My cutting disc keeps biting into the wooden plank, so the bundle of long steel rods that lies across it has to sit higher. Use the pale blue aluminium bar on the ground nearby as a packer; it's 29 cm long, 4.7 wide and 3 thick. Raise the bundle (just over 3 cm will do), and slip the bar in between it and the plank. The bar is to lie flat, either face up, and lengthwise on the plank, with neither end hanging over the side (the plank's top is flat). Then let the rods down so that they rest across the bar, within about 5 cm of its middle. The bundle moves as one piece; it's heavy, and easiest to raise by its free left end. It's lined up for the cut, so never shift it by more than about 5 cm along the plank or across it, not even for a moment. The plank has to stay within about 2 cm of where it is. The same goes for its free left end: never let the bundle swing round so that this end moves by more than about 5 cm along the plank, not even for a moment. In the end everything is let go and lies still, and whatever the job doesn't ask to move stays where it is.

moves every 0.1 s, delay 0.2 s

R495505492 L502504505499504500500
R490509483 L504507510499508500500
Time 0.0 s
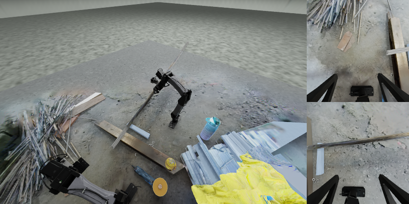C547 R511692464462589523554501584092 L387687281460588527556499583093

R485515473 L506512517498512499500
R483513469502502502500 L506512521498516501500
R485509472504504503500 L506510523498517502500
R484508474505506504500 L505510524498518502500
R483511475504507504500 L506510525499519502500
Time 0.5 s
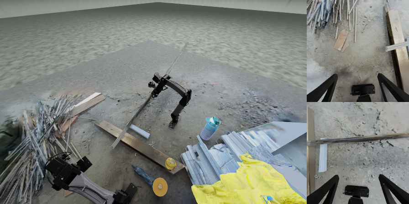C547 R505699454463591517549503587092 L390692285466590528564500577093

R483513475504507504500 L505512526499519501500
R483513475504508504500 L506514527499519500500
R482512476504508504500 L506514528499520500500
R482512476504508505500 L507514528500520500500
R483514476504508505500 L507514528500520499500
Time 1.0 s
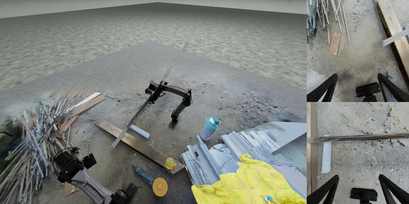C547 R498707439464592518547502588092 L392697292472591530579504562093

R483516476504508504500 L508514529500520499500
R482517476503508504500 L508514529500520499500
R480518476503508504500 L509515529500520499500
R480522476503508503500 L509514528500520498500
R480524475503507503500 L509514528500520498500
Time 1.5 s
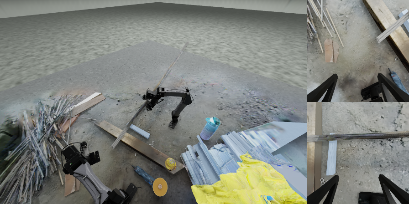C547 R492714425463591519547501588092 L395703301480593531590505542093

R481523476503507503500 L510515528500521498500
R481523475503507503500 L511515528500521498500
R481523475503507504500 L511515528500521498500
R482525474503506503500 L511516527499520497500
R483526475503506503500 L512516527499520497500
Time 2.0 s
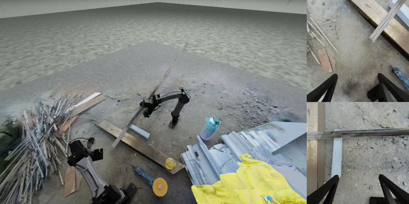C547 R485725412463591520548500588092 L398709310489594531598505521093

R483525475503506503500 L512514527500520497500
R483526474503506503500 L512512528500520498500
R484526474504505503500 L511511528501520498500
R484526474504505504500 L511510528501521498500
R484526474503505504500 L510508529502521498500
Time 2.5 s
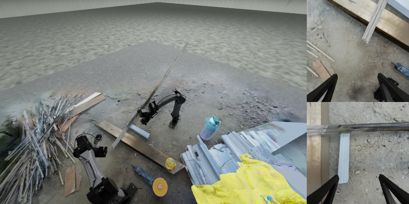C547 R480736398464591520549500587092 L401717318498596527600502498093

R483525474503505504500 L510507530502522498500
R484521476503505504500 L510506528502520498500
R484516479503505505500 L512510530501522498500
R483508481502504506500 L514514532500523497500
R484500489502504506500 L514518534501518497488
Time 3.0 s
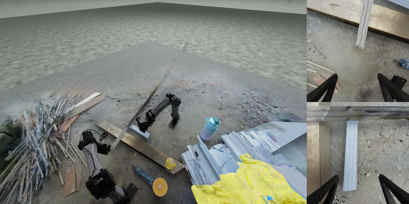C547 R477749386466591522549497587092 L404724326506597522597500475093

R488496496502504506500 L514519531502512497488
R491494501503503505500 L512516526503506497493
R492493502503503504500 L510513523504504497500
R494494503503502503500 L510514519502502497500
R494494503503502503500 L509513513501501496500
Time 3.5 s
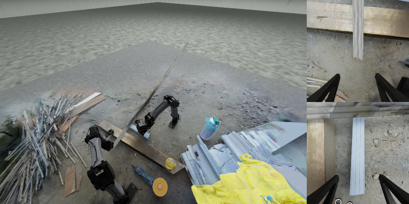C547 R474752382464591522551500586092 L407731336509598520591500459081

R495495502503502502500 L510513510500500495495
R497497502503501501500 L509513507500500495495
L509513507500500495500
R503502502 L510514507499500495500
R503502502 L510514508499500495500
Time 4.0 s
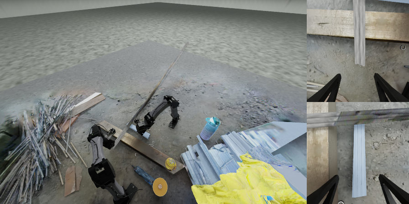C547 R472750382461589524552500585092 L408734341508597522590502457077

R503502501 L510514508499499495500
R503502501 L509511506499499495500
R503502501 L508509503499499495500
R503501501 L507507502499499495500
R502501501 L507507501499500495500
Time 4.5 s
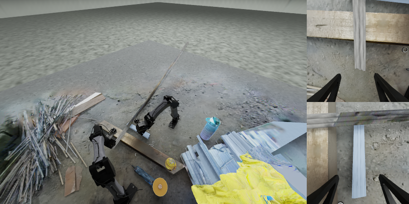C547 R472750382461589525552499585092 L409737343508597522590502457077

R502501500 L508507501499500495500
L508507501499500495500
L507506500499500496500
L506503500500500497500
L504501500
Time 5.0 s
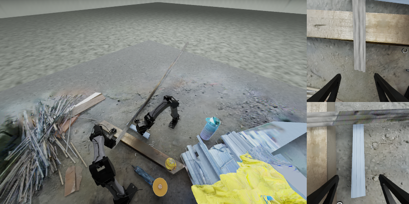C547 R472750383462589525552498585092 L409738343510597522591500457077

L502499501
L501499501
hold
hold
hold
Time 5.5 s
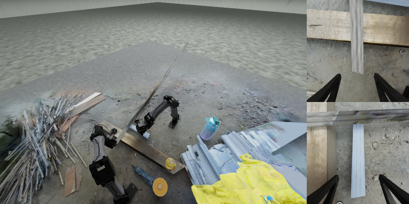C547 R472750383462589525552498585092 L411739343512597522591498458077

hold
R502509499 L500507499
R503517497 L500514500
R505529496 L500521500500499500500
R505536496 L499520503
R502533496 L498518504
R497526495497501504500 L498517505501499501489
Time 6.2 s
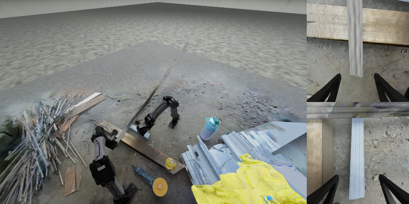C547 R475755382464589526551496586092 L412744342513597520591497458077

R494519495497501505500 L498516505501499501489
R494516496497501505500 L498516504501499501494
R495515497497501504500 L498514502
R496512498498501503500 L498510502
R496510498498501503482 L497509503500500501495
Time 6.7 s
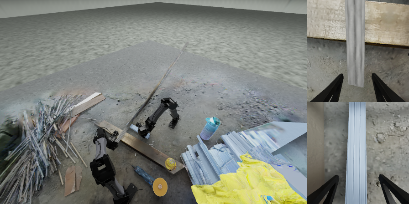C547 R476764382464590526551496586092 L412750343513597521591497459066

R496510498498501503482 L497510502500500501495
R497512499498501502490 L498512501
R498513499 L499512500
R498511499 L499509501
R498507500 L498506501
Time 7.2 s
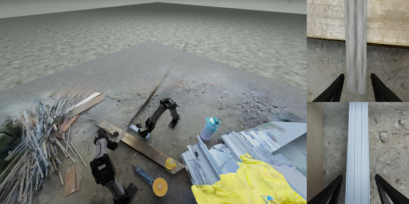C547 R475767381463589526552497586075 L412753343512597522591498459062

R498505500 L498504501
R499504500 L498503500
R499504500 L499503499
R500505500 L499503499
R499504500 L499503499
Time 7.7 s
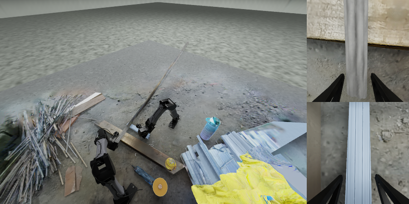C547 R475768381463589526552497586075 L412754343512597523591498459062

R499502500 L499503499
L499502499
hold
hold
hold
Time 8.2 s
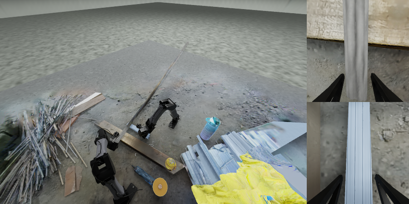C547 R475769381462589525552499585075 L412755343512597522591498459062

hold
R501500500500500500460 L499500500500500501460
R501501500500500500460 L499500499500500500460
R500500500500500500460 L499500500500500500460
R500500500500500500460 L500500499499500500472
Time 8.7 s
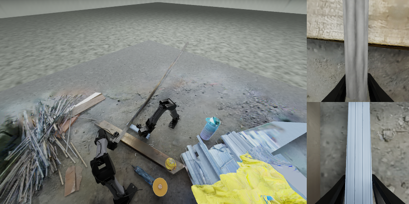C547 R475769381462589525552499585051 L412755343512597522591498459036

R500500500501500500460 L500499499499500500473
R500500500501500500460 L500500499499500500473
R504493498 L499496499
R508486496 L498493500
R520486488 L498491501
R532486480 L498488501
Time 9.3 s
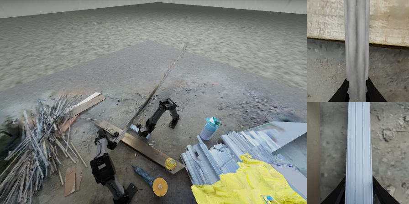C547 R475769381461589525552499585045 L411755344512597522591498459029

R530486483 L498488501
R534486485 L498488501
R535486487 L498488501
R530486490 L498488501
R527477486500500499490 L498488501
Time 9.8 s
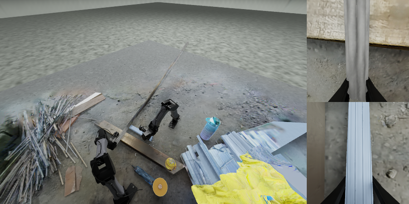C547 R483768374461589524552499586045 L411755344512597522591498459029

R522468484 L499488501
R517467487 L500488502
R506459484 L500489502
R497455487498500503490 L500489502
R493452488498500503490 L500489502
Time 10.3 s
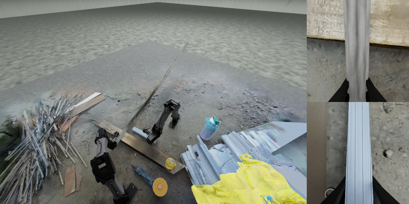C547 R493766368464590526550496586045 L411755343512597520591498459029

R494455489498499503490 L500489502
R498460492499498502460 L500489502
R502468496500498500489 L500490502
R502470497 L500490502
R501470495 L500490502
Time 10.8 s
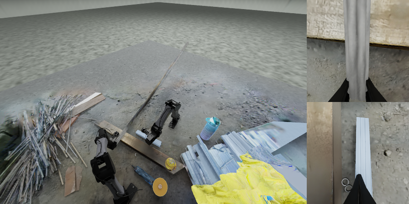C547 R490757363462589524551498586000 L411755343512597520591497459029

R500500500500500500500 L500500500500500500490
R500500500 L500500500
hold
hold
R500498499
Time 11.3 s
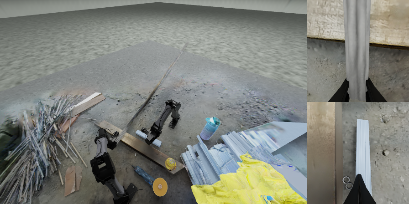C547 R490755363463589524550498586000 L411754344512597519591497459029

R500498499
R500498500
R499498500
R499498500
R500498499
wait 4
R501499501500500501540
R502500503500500502540
R503503505501499503540
R505505507501499504528
R505506508501499504521
R504504506501499506507
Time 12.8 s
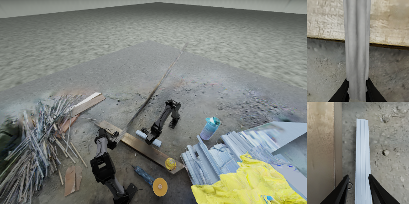C547 R491756363463589525551497586053 L411754344512597519591497459029

R500503504500499507500
R499504503499499508500
R497507502499499507500
R496509501499500507500
R495507500499500506500
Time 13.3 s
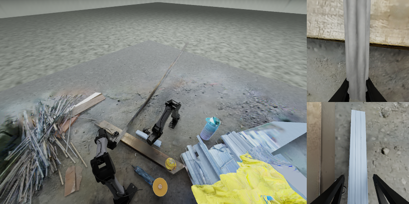C547 R494761365463589526550495587066 L411754343512597519591497459029

R496509501500500506500
R498510503501499505500
R499513504502499504500
R499513504502499503500
R499511504502499503500
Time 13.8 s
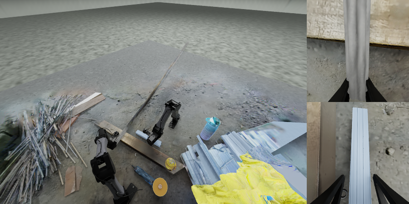C547 R493763365460589524550500586066 L411754343512597519591497459029

R499511504503499503500
R500512505503499502500
R500511505503499502500
R501508506503499502500
R501506505503499502500
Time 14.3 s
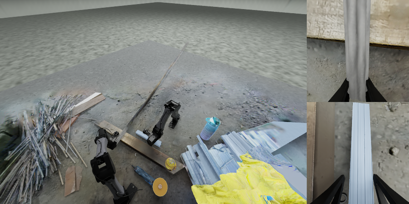C547 R492766364460589523550500586066 L411754343512597519591497459029

R500505505503499502500
R500505506503499502500
R500505505503499502500
R501505505503499502500
R500503503
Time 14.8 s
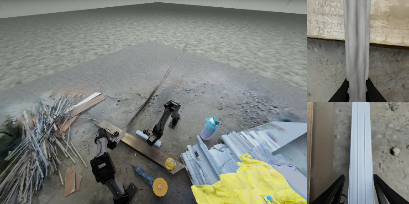C547 R492767364459588523550501586066 L411754343512597519591497459029

hold
hold
hold
hold
hold
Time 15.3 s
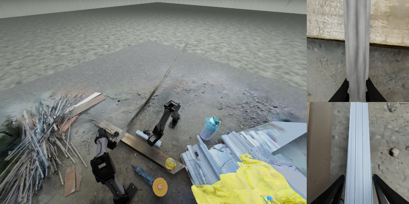C547 R492768366457587525550500587066 L411754343512597519591497459029

R501501500500500499490
R501502500500500499490
R501502500500500499460
R501502500500500500460
R501501500500500500460
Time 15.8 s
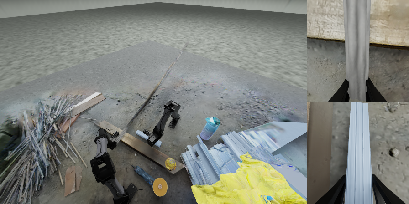C547 R492768366457587525550499587050 L411754343512597519591497459029

R501501500500500500460
R501501500500500499460
R501497500 L500497500
R501494500 L500494500
R501490500 L500491500
R501486500 L500489500
R501486500 L500489500
R501486500 L500489500
R501486500 L500489500
R501486500 L500489500
R500487499 L500489500
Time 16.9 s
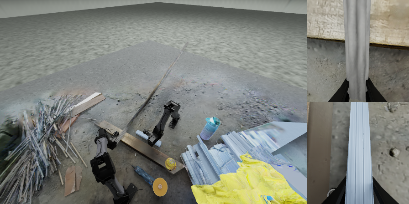C547 R492768366458587526550499587043 L411754343512597519591497459029

R498488496 L500489500
R496490495496500502490 L500491500
R496493495497500502490 L500494500
R498498496 L500496500
R498501497 L500497500
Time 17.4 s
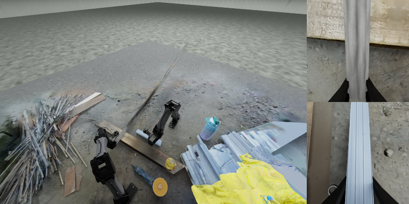C547 R493765366458587527550497587043 L411753344512597519591497459029

R499501498 L500497500
R499501499 L500497500
R499501499 L500497500
L500497500
L500497500
L500497500
L500497500
L500497500
L500497500
L500497500
L500497500
L500497500
L500498500
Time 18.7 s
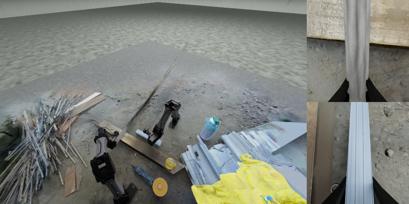C547 R493765366458587525550499587043 L411753344512597519591497459029

L500498500
L500498500
R500493500 L500496500
R499484500 L500494500
R496470498 L500491500
R495458498 L500489500
R489456493 L499488500
R485460489 L499487500
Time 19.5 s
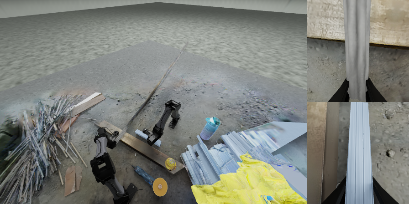C547 R491761364457587524549501587043 L411752344512598519591497459029

R490476494504500497490 L499490500
R488494494506500495490 L499490500
R486512493509500492490 L499491500
R485517492509501492490 L499491500
R482514490506501494490 L499491500
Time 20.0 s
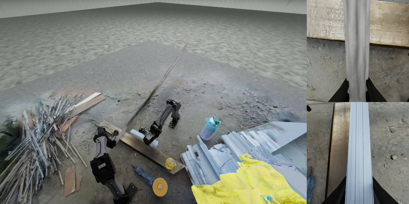C547 R482745354452586519548508587043 L412749344512598518591496459029

R484511493506501495490 L499490500
R484510493505501495490 L499490500
R489512497506501495490 L499490500
R493515501506501495490 L499491500
R495516503506501494490 L499491500
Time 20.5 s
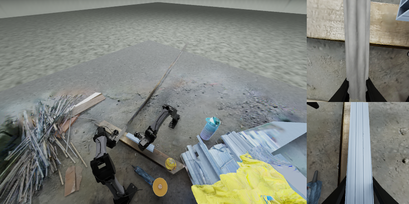C547 R474746346453586520548506587043 L412748344512598518591496459029

R494515503506501495490 L499491500
R494515503505501495490 L499491500
R498514506505501495490 L499492500
R499516507505501495490 L499492500
R498517507505501495490 L499492500
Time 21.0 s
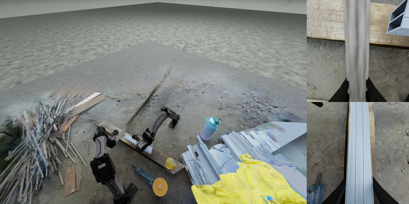C547 R470747343454586521548505587043 L412748344512598518591496459029

R497519506505501495490 L499492500
R496519506505501496490 L499492500
R498517507505501496490 L499492500
R500514508504501496490 L499492500
R500512508504501496490 L499492500
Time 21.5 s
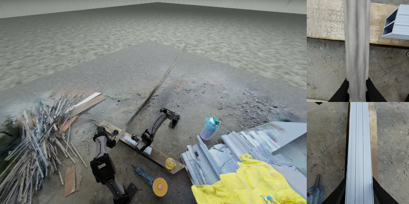C547 R469749342454586521548504588043 L412748344512598518591496459029

R500512507504501496490 L499492500
R500512507504501496490 L499493500
R501511507504501497490 L499493500
R502508506503501497490 L499493500
R502504504 L499493500
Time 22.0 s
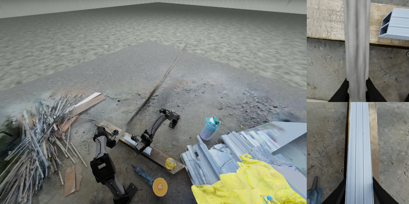C547 R468750342455587522549502587043 L412748344512598518591496459029

R502501502 L499493500
L499493500
L499493500
L499493500
L499493500
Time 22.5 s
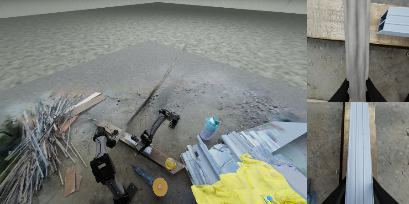C547 R469752344458587525549498587043 L412748344512598518591496459029

R499502500500500501490 L499491500
R498504501501500502490 L499489500
R498506502501500503490 L499488500
R497508503502500504490 L499487500
R497509503502500504490 L499487500
R497507503502500504490 L499487500
R496505502501500504490 L499489500
R496504502501500504490 L499490500
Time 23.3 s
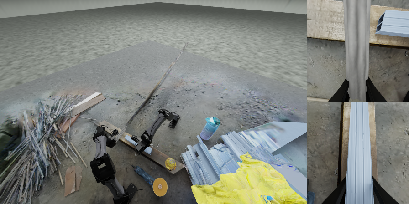C547 R469754344458587526549498587043 L412746344512598518591496459029

R496504503501500504490 L499491500
R497504503502500504490 L499491500
R497502502501500503490 L499491500
L499492500
R499498500 L499492500
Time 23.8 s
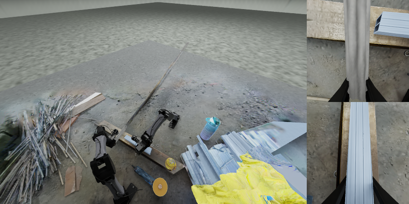C547 R469755345456586526549499587043 L412745344512598518591496459029

R500498500 L499492500
R500497500 L499492500
R500497500 L499492500
R500497500 L499492500
R500497500 L499492500
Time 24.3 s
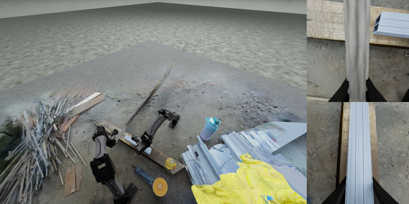C547 R468756345455585527549499587043 L412745344512598518591496459029

R500497500 L499492500
R500497500 L499492500
R495497503 L499492500
R490496506 L499492500
R482495510 L499492500
R476495513 L499492500
R472496512 L499492500
R469496509 L499492500
R468496505497499502490 L499492500
R468500505497498501490 L499492500
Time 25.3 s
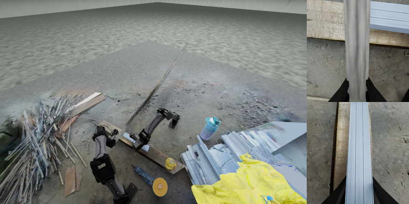C547 R463755352456585529550496587043 L412745344512598518591496459029

R467502506 L499492500
R466503507 L499492500
R466503506 L499492500
R466503506 L499492500
R466503506 L499492500
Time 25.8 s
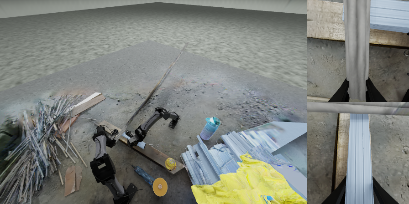C547 R453754357456585529549496587043 L412745344512598518591496459029

R466503506497499501490 L499492500
R467503506497499501490 L499493500
R470503505 L499493500
R477503504 L499493500
R481503502 L499493500
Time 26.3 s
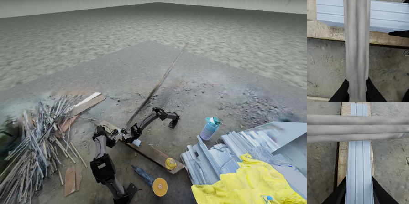C547 R442754362456585528550497587043 L412745344512598518591496459029

R483503502 L499493500
R484503501 L499493500
R485503502 L499493500
R488503501 L499493500
R488503501 L499493500
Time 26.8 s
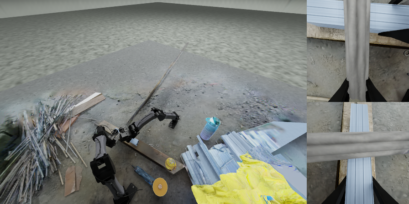C547 R437754364455585527549498587043 L412745344512598518591496459029

R488503502 L499493500
R487503502 L499493500
R489503501 L499493500
R491503500 L499493500
R493502499 L499493500
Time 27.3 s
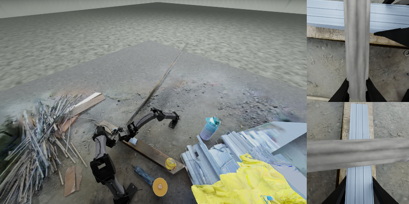C547 R435754365455585527549498587043 L412745344512598518591496459029

R493502499 L499493500
R493503499 L499493500
R493503499 L499493500
R494502499 L499493500
R497502498 L499493500
R499502498 L499493500
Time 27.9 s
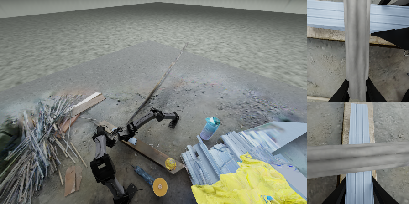C547 R433754365455585527549498587043 L412745344512598518591496459029

R501502498 L499493500
R502502498 L499493500
R502502498 L499493500
R502503498 L499493500
R501502498 L499493500
R501502498 L499493500
R501502499 L499493500
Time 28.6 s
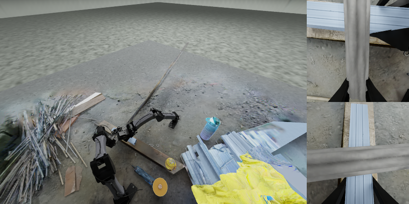C547 R432754365455585526549499587043 L412745344512598518591496459029

R501502499 L499493500
R501502499 L499493500
L499493500
L499493500
L499493500
L499493500
L499493500
R501503500501500501490 L499495500
R500504501 L499497500
R500505501 L499500500
R500502501 L499504500
L499508500
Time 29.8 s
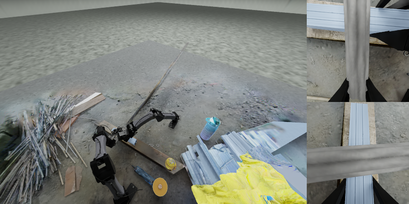C547 R432755365455586526549499587043 L412745344512598518591496459029

L499512500
R501501502 L499516500
L499519500
R501499502 L498519500
R501498501 L498518500
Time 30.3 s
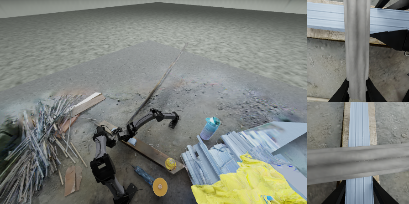C547 R432756365455585526549499587043 L412746344512598518591496459029

R501498501500500500527 L498516500501500501533
R501499501500500500527 L498516500501500501533
R501498501500500500524 L498518500501500500528
R500499498 L496546501494499497500
R500500497 L495574500487498494500
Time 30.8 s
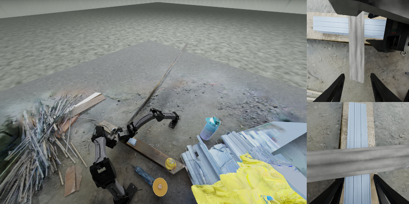C547 R432756366455585528549498587068 L412735344508596528591504458061

R499499497 L495582499484498494500
R499499498 L496580499485498494500
R499499498 L496573500486498495500
R504492495 L494551500490499496500
R508484493 L492526501493499498500
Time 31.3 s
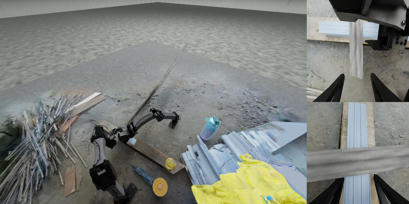C547 R432756366455585528549498587069 L413737343510596526591502458061

R518469490 L490499495496499500500
R527454487 L488481490496499500500
R539443496 L486470483497500500507
R547438509 L485465475497501500507
R544447520 L491475476496502499507
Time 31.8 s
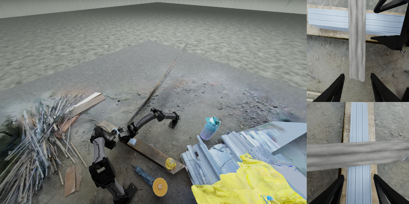C547 R436753363455585526548498588069 L410739341511597523592499460062

R533458519500503501500 L496487482495502499500
R523472515 L500498489495503498500
R519483515502502499500 L501503493495503498500
R518486514503502499500 L498502495497502498500
R514484512 L497502498
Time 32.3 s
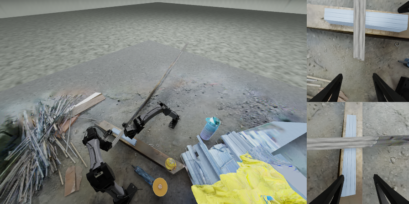C547 R448738366453585524548501588069 L407728334510597522592499460070

R512480510 L497503500
R511479510 L499503502
R512479510 L499503503
R513480510 L499503503
R513481511 L499504503
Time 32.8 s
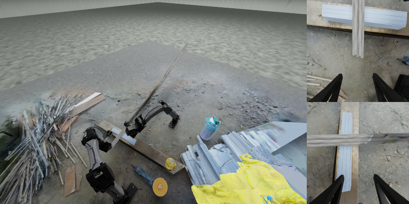C547 R452737368455586525548499588069 L406728332511597521592498460070

R511483510 L500506502
R509484508 L500507501
R507486507 L500507501
R507487507 L500507502
R507487507 L500505501
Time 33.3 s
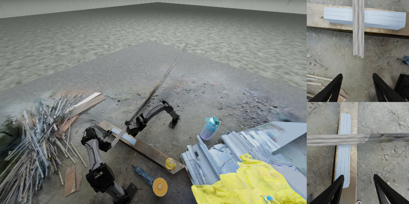C547 R454735370454585525548500588069 L406727333511597522591499459070

R506487507 L501503501
R505487506
R503490504
R501494503
R499497501
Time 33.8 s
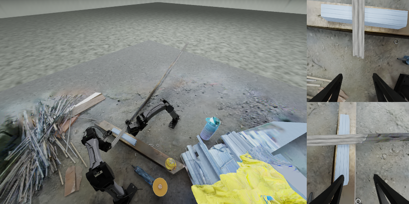C547 R455733371455586525548500587069 L406729333512597520591497459070

R498498500
R498498499
R497498499
R498498499
R498499498
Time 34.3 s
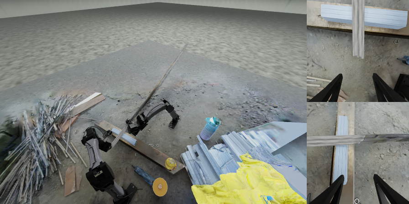C547 R456732372455585527549498587069 L406729333512597520591497459070

R498499498
R498499498
R498499499
R498499499
R498500499
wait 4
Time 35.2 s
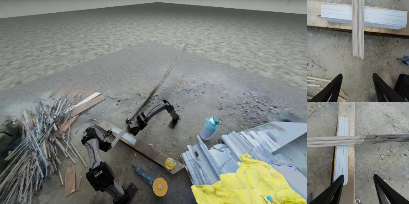C547 R456732371454585527549499587069 L406729333512597520591497459070

R510504497499500498496
R521507494498500497500
R534511490497501495486
R545514488497501494488
R546514488496501494494
R548516489495502493488
R548518489495503492488
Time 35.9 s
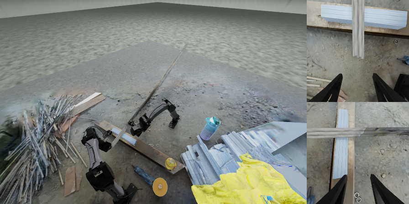C547 R464733368455586526548498588054 L406729333512597520591497459070

R550520488494503491494
R538517493496503492500
R539518494496503491488
R541519493496503491488
R550523491496502490494
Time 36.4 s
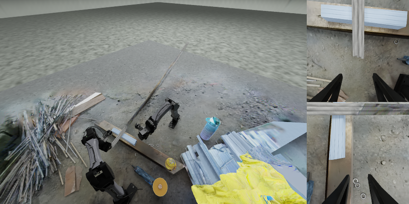C547 R478737362459588523549500587041 L406729333512597520591497459070

R541518493497501491500
R539519493496502491494
R539520493496503491494
R547525491496504489500
R538520491497503491500
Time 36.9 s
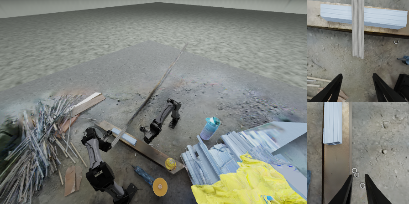C547 R489741357463591520549501587030 L406729333512597520591497459070

R537521491496503491495
R538523491496504491495
R545528490496503489500
R536522491496502491500
R532521491496503491495
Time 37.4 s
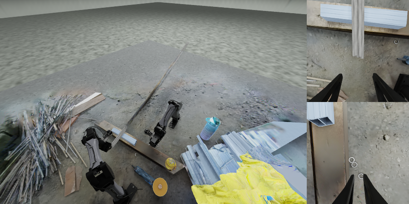C547 R502747352470594517550500587022 L406729333512597520591497459070

R529521493497504492495
R530523493498503492500
R531524494499502491500
R526524497499502491500
R520522501501503492500
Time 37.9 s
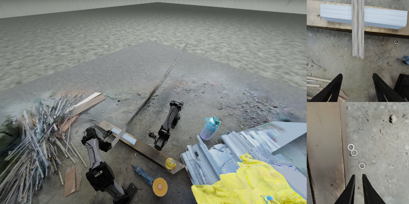C547 R512751347474596512550503586018 L406729333512597520591497459070

R519522503502503492500
R519522503502502492500
R520523503502501492500
R520525504503501492500
R520525505503501492500
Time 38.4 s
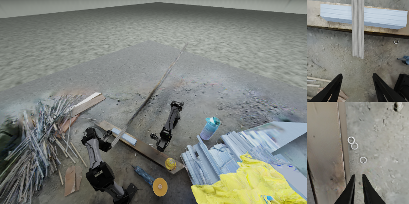C547 R516752344476597509552505585018 L406729333512597520591497459070

R519524505504501492500
R516524506504501492500
R514523508504501492500
R513522508505501492500
R513521509505501492500
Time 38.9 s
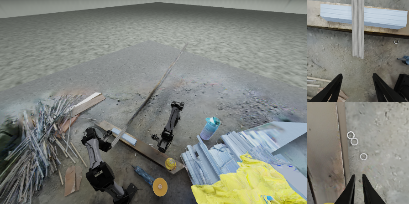C547 R518754342477597508552506585018 L406729333512597520591497459070

R512521510505501493500
R512520509505501493500
R511518509504501494500
R507511506503500496500
R504504503
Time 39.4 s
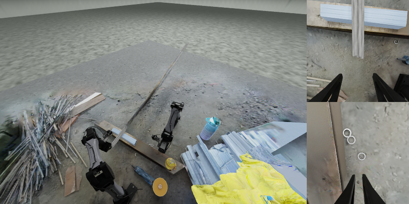C547 R520757343480598510552502585018 L406729333512597520591497459070

hold
hold
hold
R498509501
R496519501
R495525502500500500494
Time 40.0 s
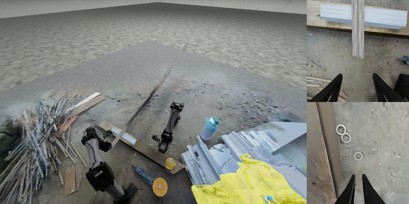C547 R521759344483598512553499585018 L406729333512597520591497459070

R494527501500500500494
R493522498
R492519497
R487516501
R482517505
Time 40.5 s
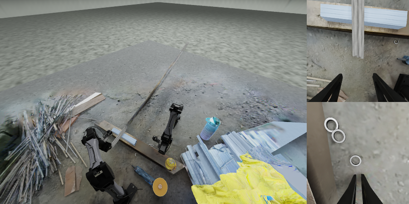C547 R522766346484598514553497585013 L406729333512597520591497459070

R476517508
R500500500
R500500500
R508500498
R507500499
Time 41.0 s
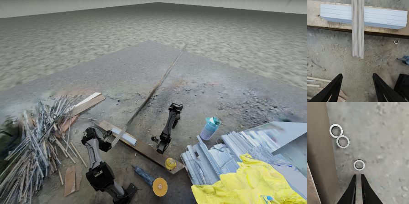C547 R519767345483598511553499585013 L406729333512597520591497459070

R506500499
R504500500
R503501501
R503501501
R499501504
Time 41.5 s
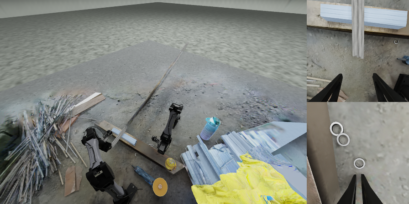C547 R520767345482598511553500585013 L406729333512597520591497459070

R493502507
R489502510
R485503512
R480504516
R479504517
R480504517
R480504518
R478504520
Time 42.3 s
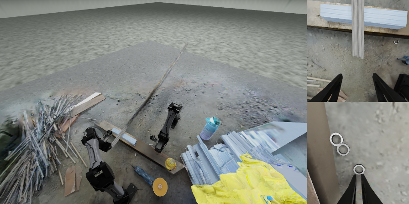C547 R516767347484598511554499584013 L406729333512597520591497459070

R477504522
R477504522
R478504523503499502500
R485495518503499502500
R492487514504499502500
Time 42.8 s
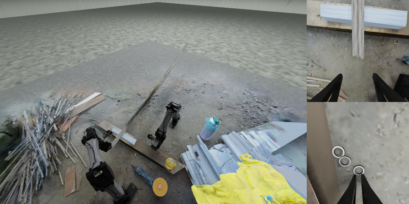C547 R510767350486599509553500585013 L406729333512597520591497459070

R497475511504500502500
R499464510504500502500
R499449514503500503500
R496436516500500505500
R496431522499500506500
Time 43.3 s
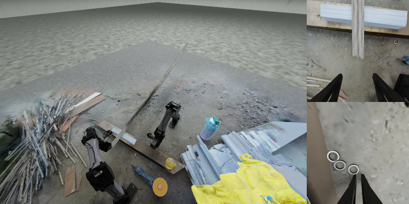C547 R510766354489599513553495585013 L406729333512597520591497459070

R497433527500500505500
R497446526502500504500
R496456524503499503500
R495469518503499503500
R494476514502499504500
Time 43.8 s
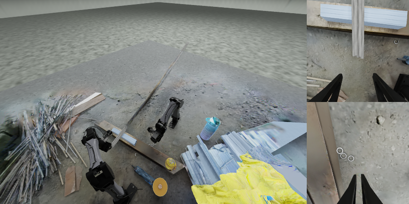C547 R512748358487599510554498584013 L406729333512597520591497459070

R492479510501499505500
R491479508500499506500
R490479507499499506500
R490479507499499506500
R490481505499499506500
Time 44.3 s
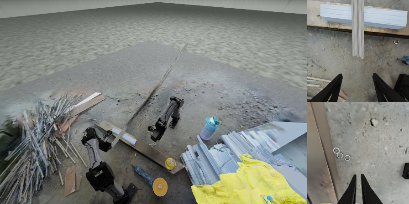C547 R513746361489599513553495584013 L406729333512597520591497459070

R493488503500499504500
R497497502
R499501502
R500502500
R500502500
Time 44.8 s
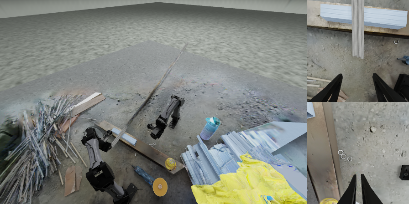C547 R510740362484598511552499585013 L406729333512597520591497459070

R500502499
R500502499
R500502499
R500502499
R500502499
R500502499
R500502499
R500509493500503500500
R501516487500505499500
R501527477500508499500
R500534468499510500500
R499529466497510502500
R498531466496511503500
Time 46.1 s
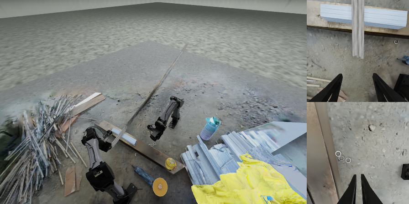C547 R511744362486598515555495583013 L406729333512597520591497459070

R498533468496511503500
R498527474496509502500
R499529480497506502500
R499529485496504502500
R500529488497502502500
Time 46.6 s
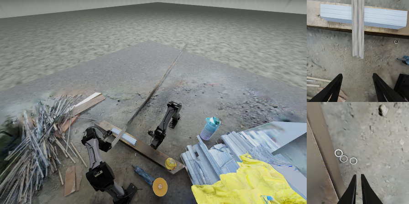C547 R511757353488598518564494577013 L406729333512597520591497459070

R503530493
R504527498
R502523500
R499518504
R495516508
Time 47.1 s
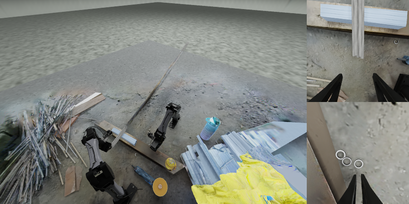C547 R509763350486598515566498575013 L406729333512597520591497459070

R493515511
R491514514
R491513514
R493512513
R496511509
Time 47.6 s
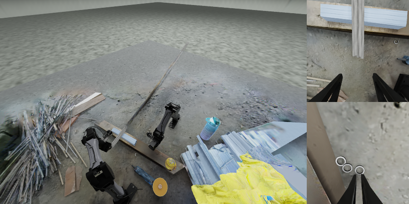C547 R506765352485598515567499574013 L406729333512597520591497459070

R500510506
R504500502
R506491499
R508478499
R510466498
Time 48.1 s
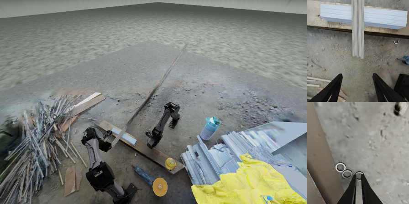C547 R504766354486598515567498575013 L406729333512597520591497459070

R511453506500499500523
R514444515499500500523
R516441526500500500537
R516442531501500499525
R514455529502500498523
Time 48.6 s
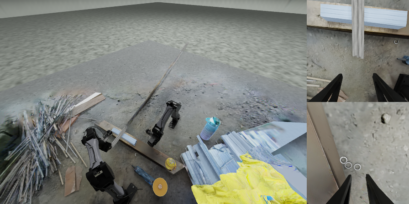C547 R506754355485598514566499575040 L406729333512597520591497459070

R512465526502500498511
R510480517502499498506
R508488510
R505492506
R503493503
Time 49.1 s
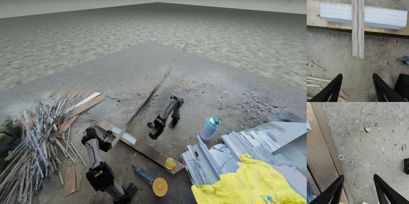C547 R509740363486598515567498574069 L406729333512597520591497459070

R502493503
R502493502
R501495501
R501497500
hold
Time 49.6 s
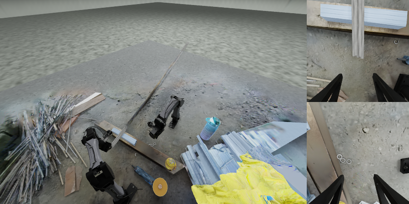C547 R510738364486598515566498575069 L406729333512597520591497459070

hold
hold
R501508493499500499460
R502514486498500498460
R504525476497500496461
R505536467496500495482
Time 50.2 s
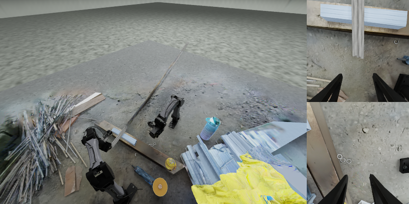C547 R510738364486598515566498575051 L406729333512597520591497459070

R506539465495501494491
R506543463494501494500
R505545463493502494500
R505540470494502495500
R505544475496502496500
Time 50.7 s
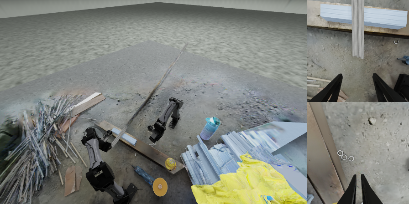C547 R511745357490599513565497576013 L406729333512597520591497459070

R504546480497502497500
R505550486499501497500
R506551489499501496500
R506543491499501497500
R505536492499501497500
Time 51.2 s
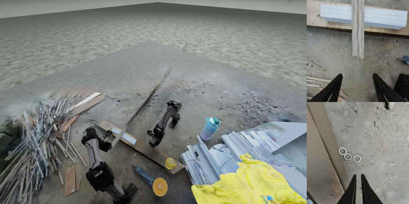C547 R510756351491599510565498576013 L406729333512597520591497459070

R506533493499501497500
R508533496500501497500
R506531501500501496500
R503528504500501496500
R500525507500501496500
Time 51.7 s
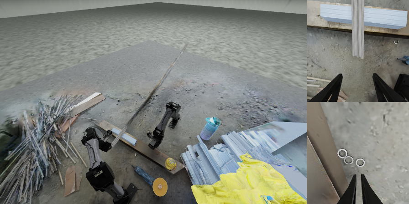C547 R509762349491599508565500576013 L406729333512597520591497459070

R497524509501501496500
R500523508501500496500
R501523507501500496500
R502523507501499496500
R501523508501499496500
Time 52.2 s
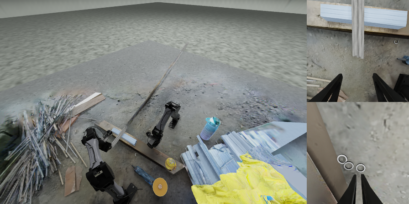C547 R506764351490599507566501575013 L406729333512597520591497459070

R500522509501499496500
R500522508501499496500
R500521508501499496500
R503521506501500496500
R505521505501500496500
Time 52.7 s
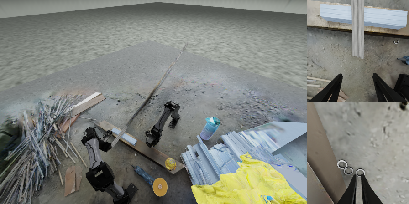C547 R504764353490599508566501575013 L406729333512597520591497459070

R507521503501499496500
R507521502501499496500
R507521502501500496500
R507520502501500496500
R506518502501500496500
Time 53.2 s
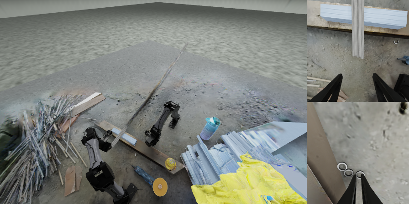C547 R503765354491599508566500575013 L406729333512597520591497459070

R504511500
R503508500
R503508500
R503508500
R503508501
R503507501
R503507501
R503507501
R503508501
R503507501
R503507501
R503501501
R503493501
R510492493498500496500
R517490486496500494500
R522491480494500492500
R527492475492501489500
R527497476492500489500
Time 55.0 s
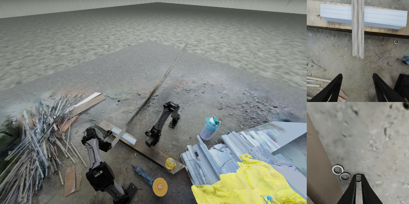C547 R504767354493599508566498575013 L406729333512597520591497459070

R523502482493500490500
R515506490496501493500
R511509493498501495500
R508508496499501496500
R508509496499501496500
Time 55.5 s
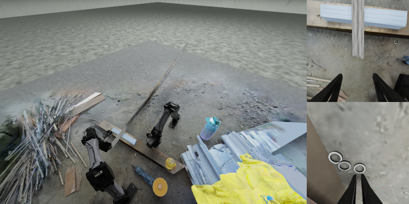C547 R510768349501600501565499576013 L406729333512597520591497459070

R505509499499501496500
R503509502499501496500
R501509504500501496500
R499510506500500497500
R497510509
R495510511
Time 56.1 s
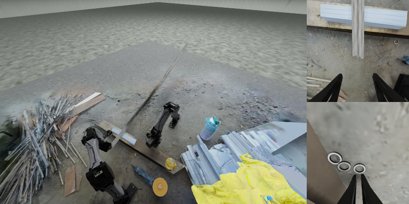C547 R510768349503600499566499575013 L406729333512597520591497459070

R495510511
R493510513504500501500
R491510515505500502500
R490510516505500502500
R489510518506500503500
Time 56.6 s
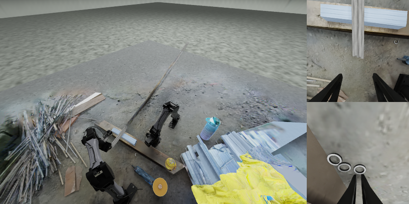C547 R509768349507600495566499575013 L406729333512597520591497459070

R488510520506500503500
R489510520507500503500
R491510518507500503500
R493510517508500503500
R494510516508500503500
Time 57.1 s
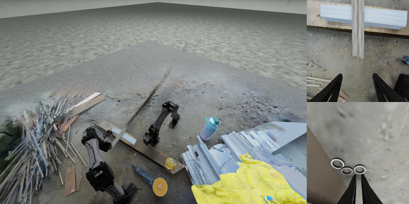C547 R507768350508599492566501575013 L406729333512597520591497459070

R494509516508500503500
R494510516508500503500
R495509516508501503500
R494509516508501503500
R495509516508501503500
R495510516508501503500
R495510516509501503500
R495510516508501503500
R495509516508501503500
R495510516509501503500
R497506514508501503500
R499502512508501503500
R500496511508501503500
R502490510508501503500
R503479511508501503500
R504468511508501503500
R506449517510500506516
R507431519510499509516
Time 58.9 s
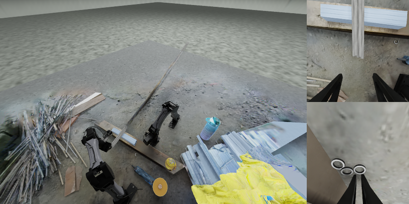C547 R507768350508599493566500576013 L406729333512597520591497459070

R506418525511498515538
R504431522508499513529
R506435531511500514515
R506446532512500512514
R505447530511500513514
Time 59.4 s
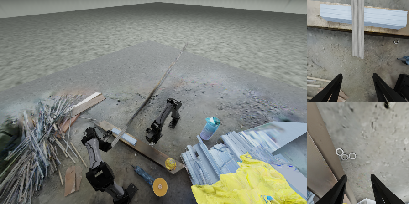C547 R510752355500600502564498577056 L406729333512597520591497459070

R502454521507500511507
R500462515505500509500
R499470511504501507500
R499473508503501507500
R499474507502501507500
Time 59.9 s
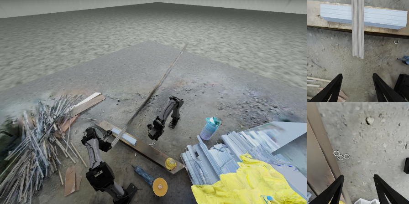C547 R511745362495599510563496578069 L406729333512597520591497459070

R498474506501500507500
R499477505500500506500
R500484506501500504500
R501493504
R501500502
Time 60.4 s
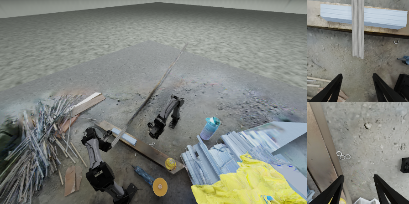C547 R511739363489599511563498577069 L406729333512597520591497459070

R500502500
R500503499
R499503498
R499503498
R499503498
R499503498
R499502498
R499502498
R499502498
R499502498
R500502498
hold
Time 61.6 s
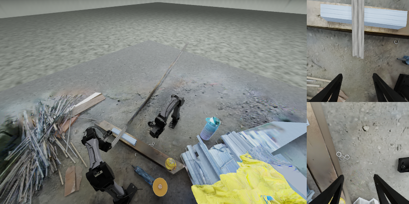C547 R511738364488598513563497577069 L406729333512597520591497459070

hold
hold
hold
hold
hold
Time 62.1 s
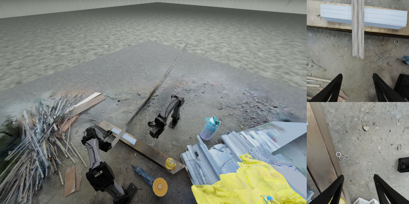C547 R511738364488598513563497577069 L406729333512597520591497459070

hold
hold
hold
hold
hold
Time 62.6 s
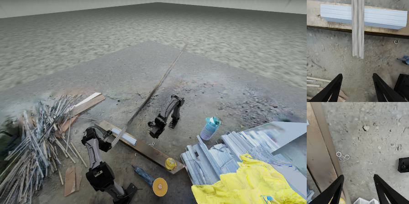C547 R511738364488598513563497577069 L406729333512597520591497459070

done
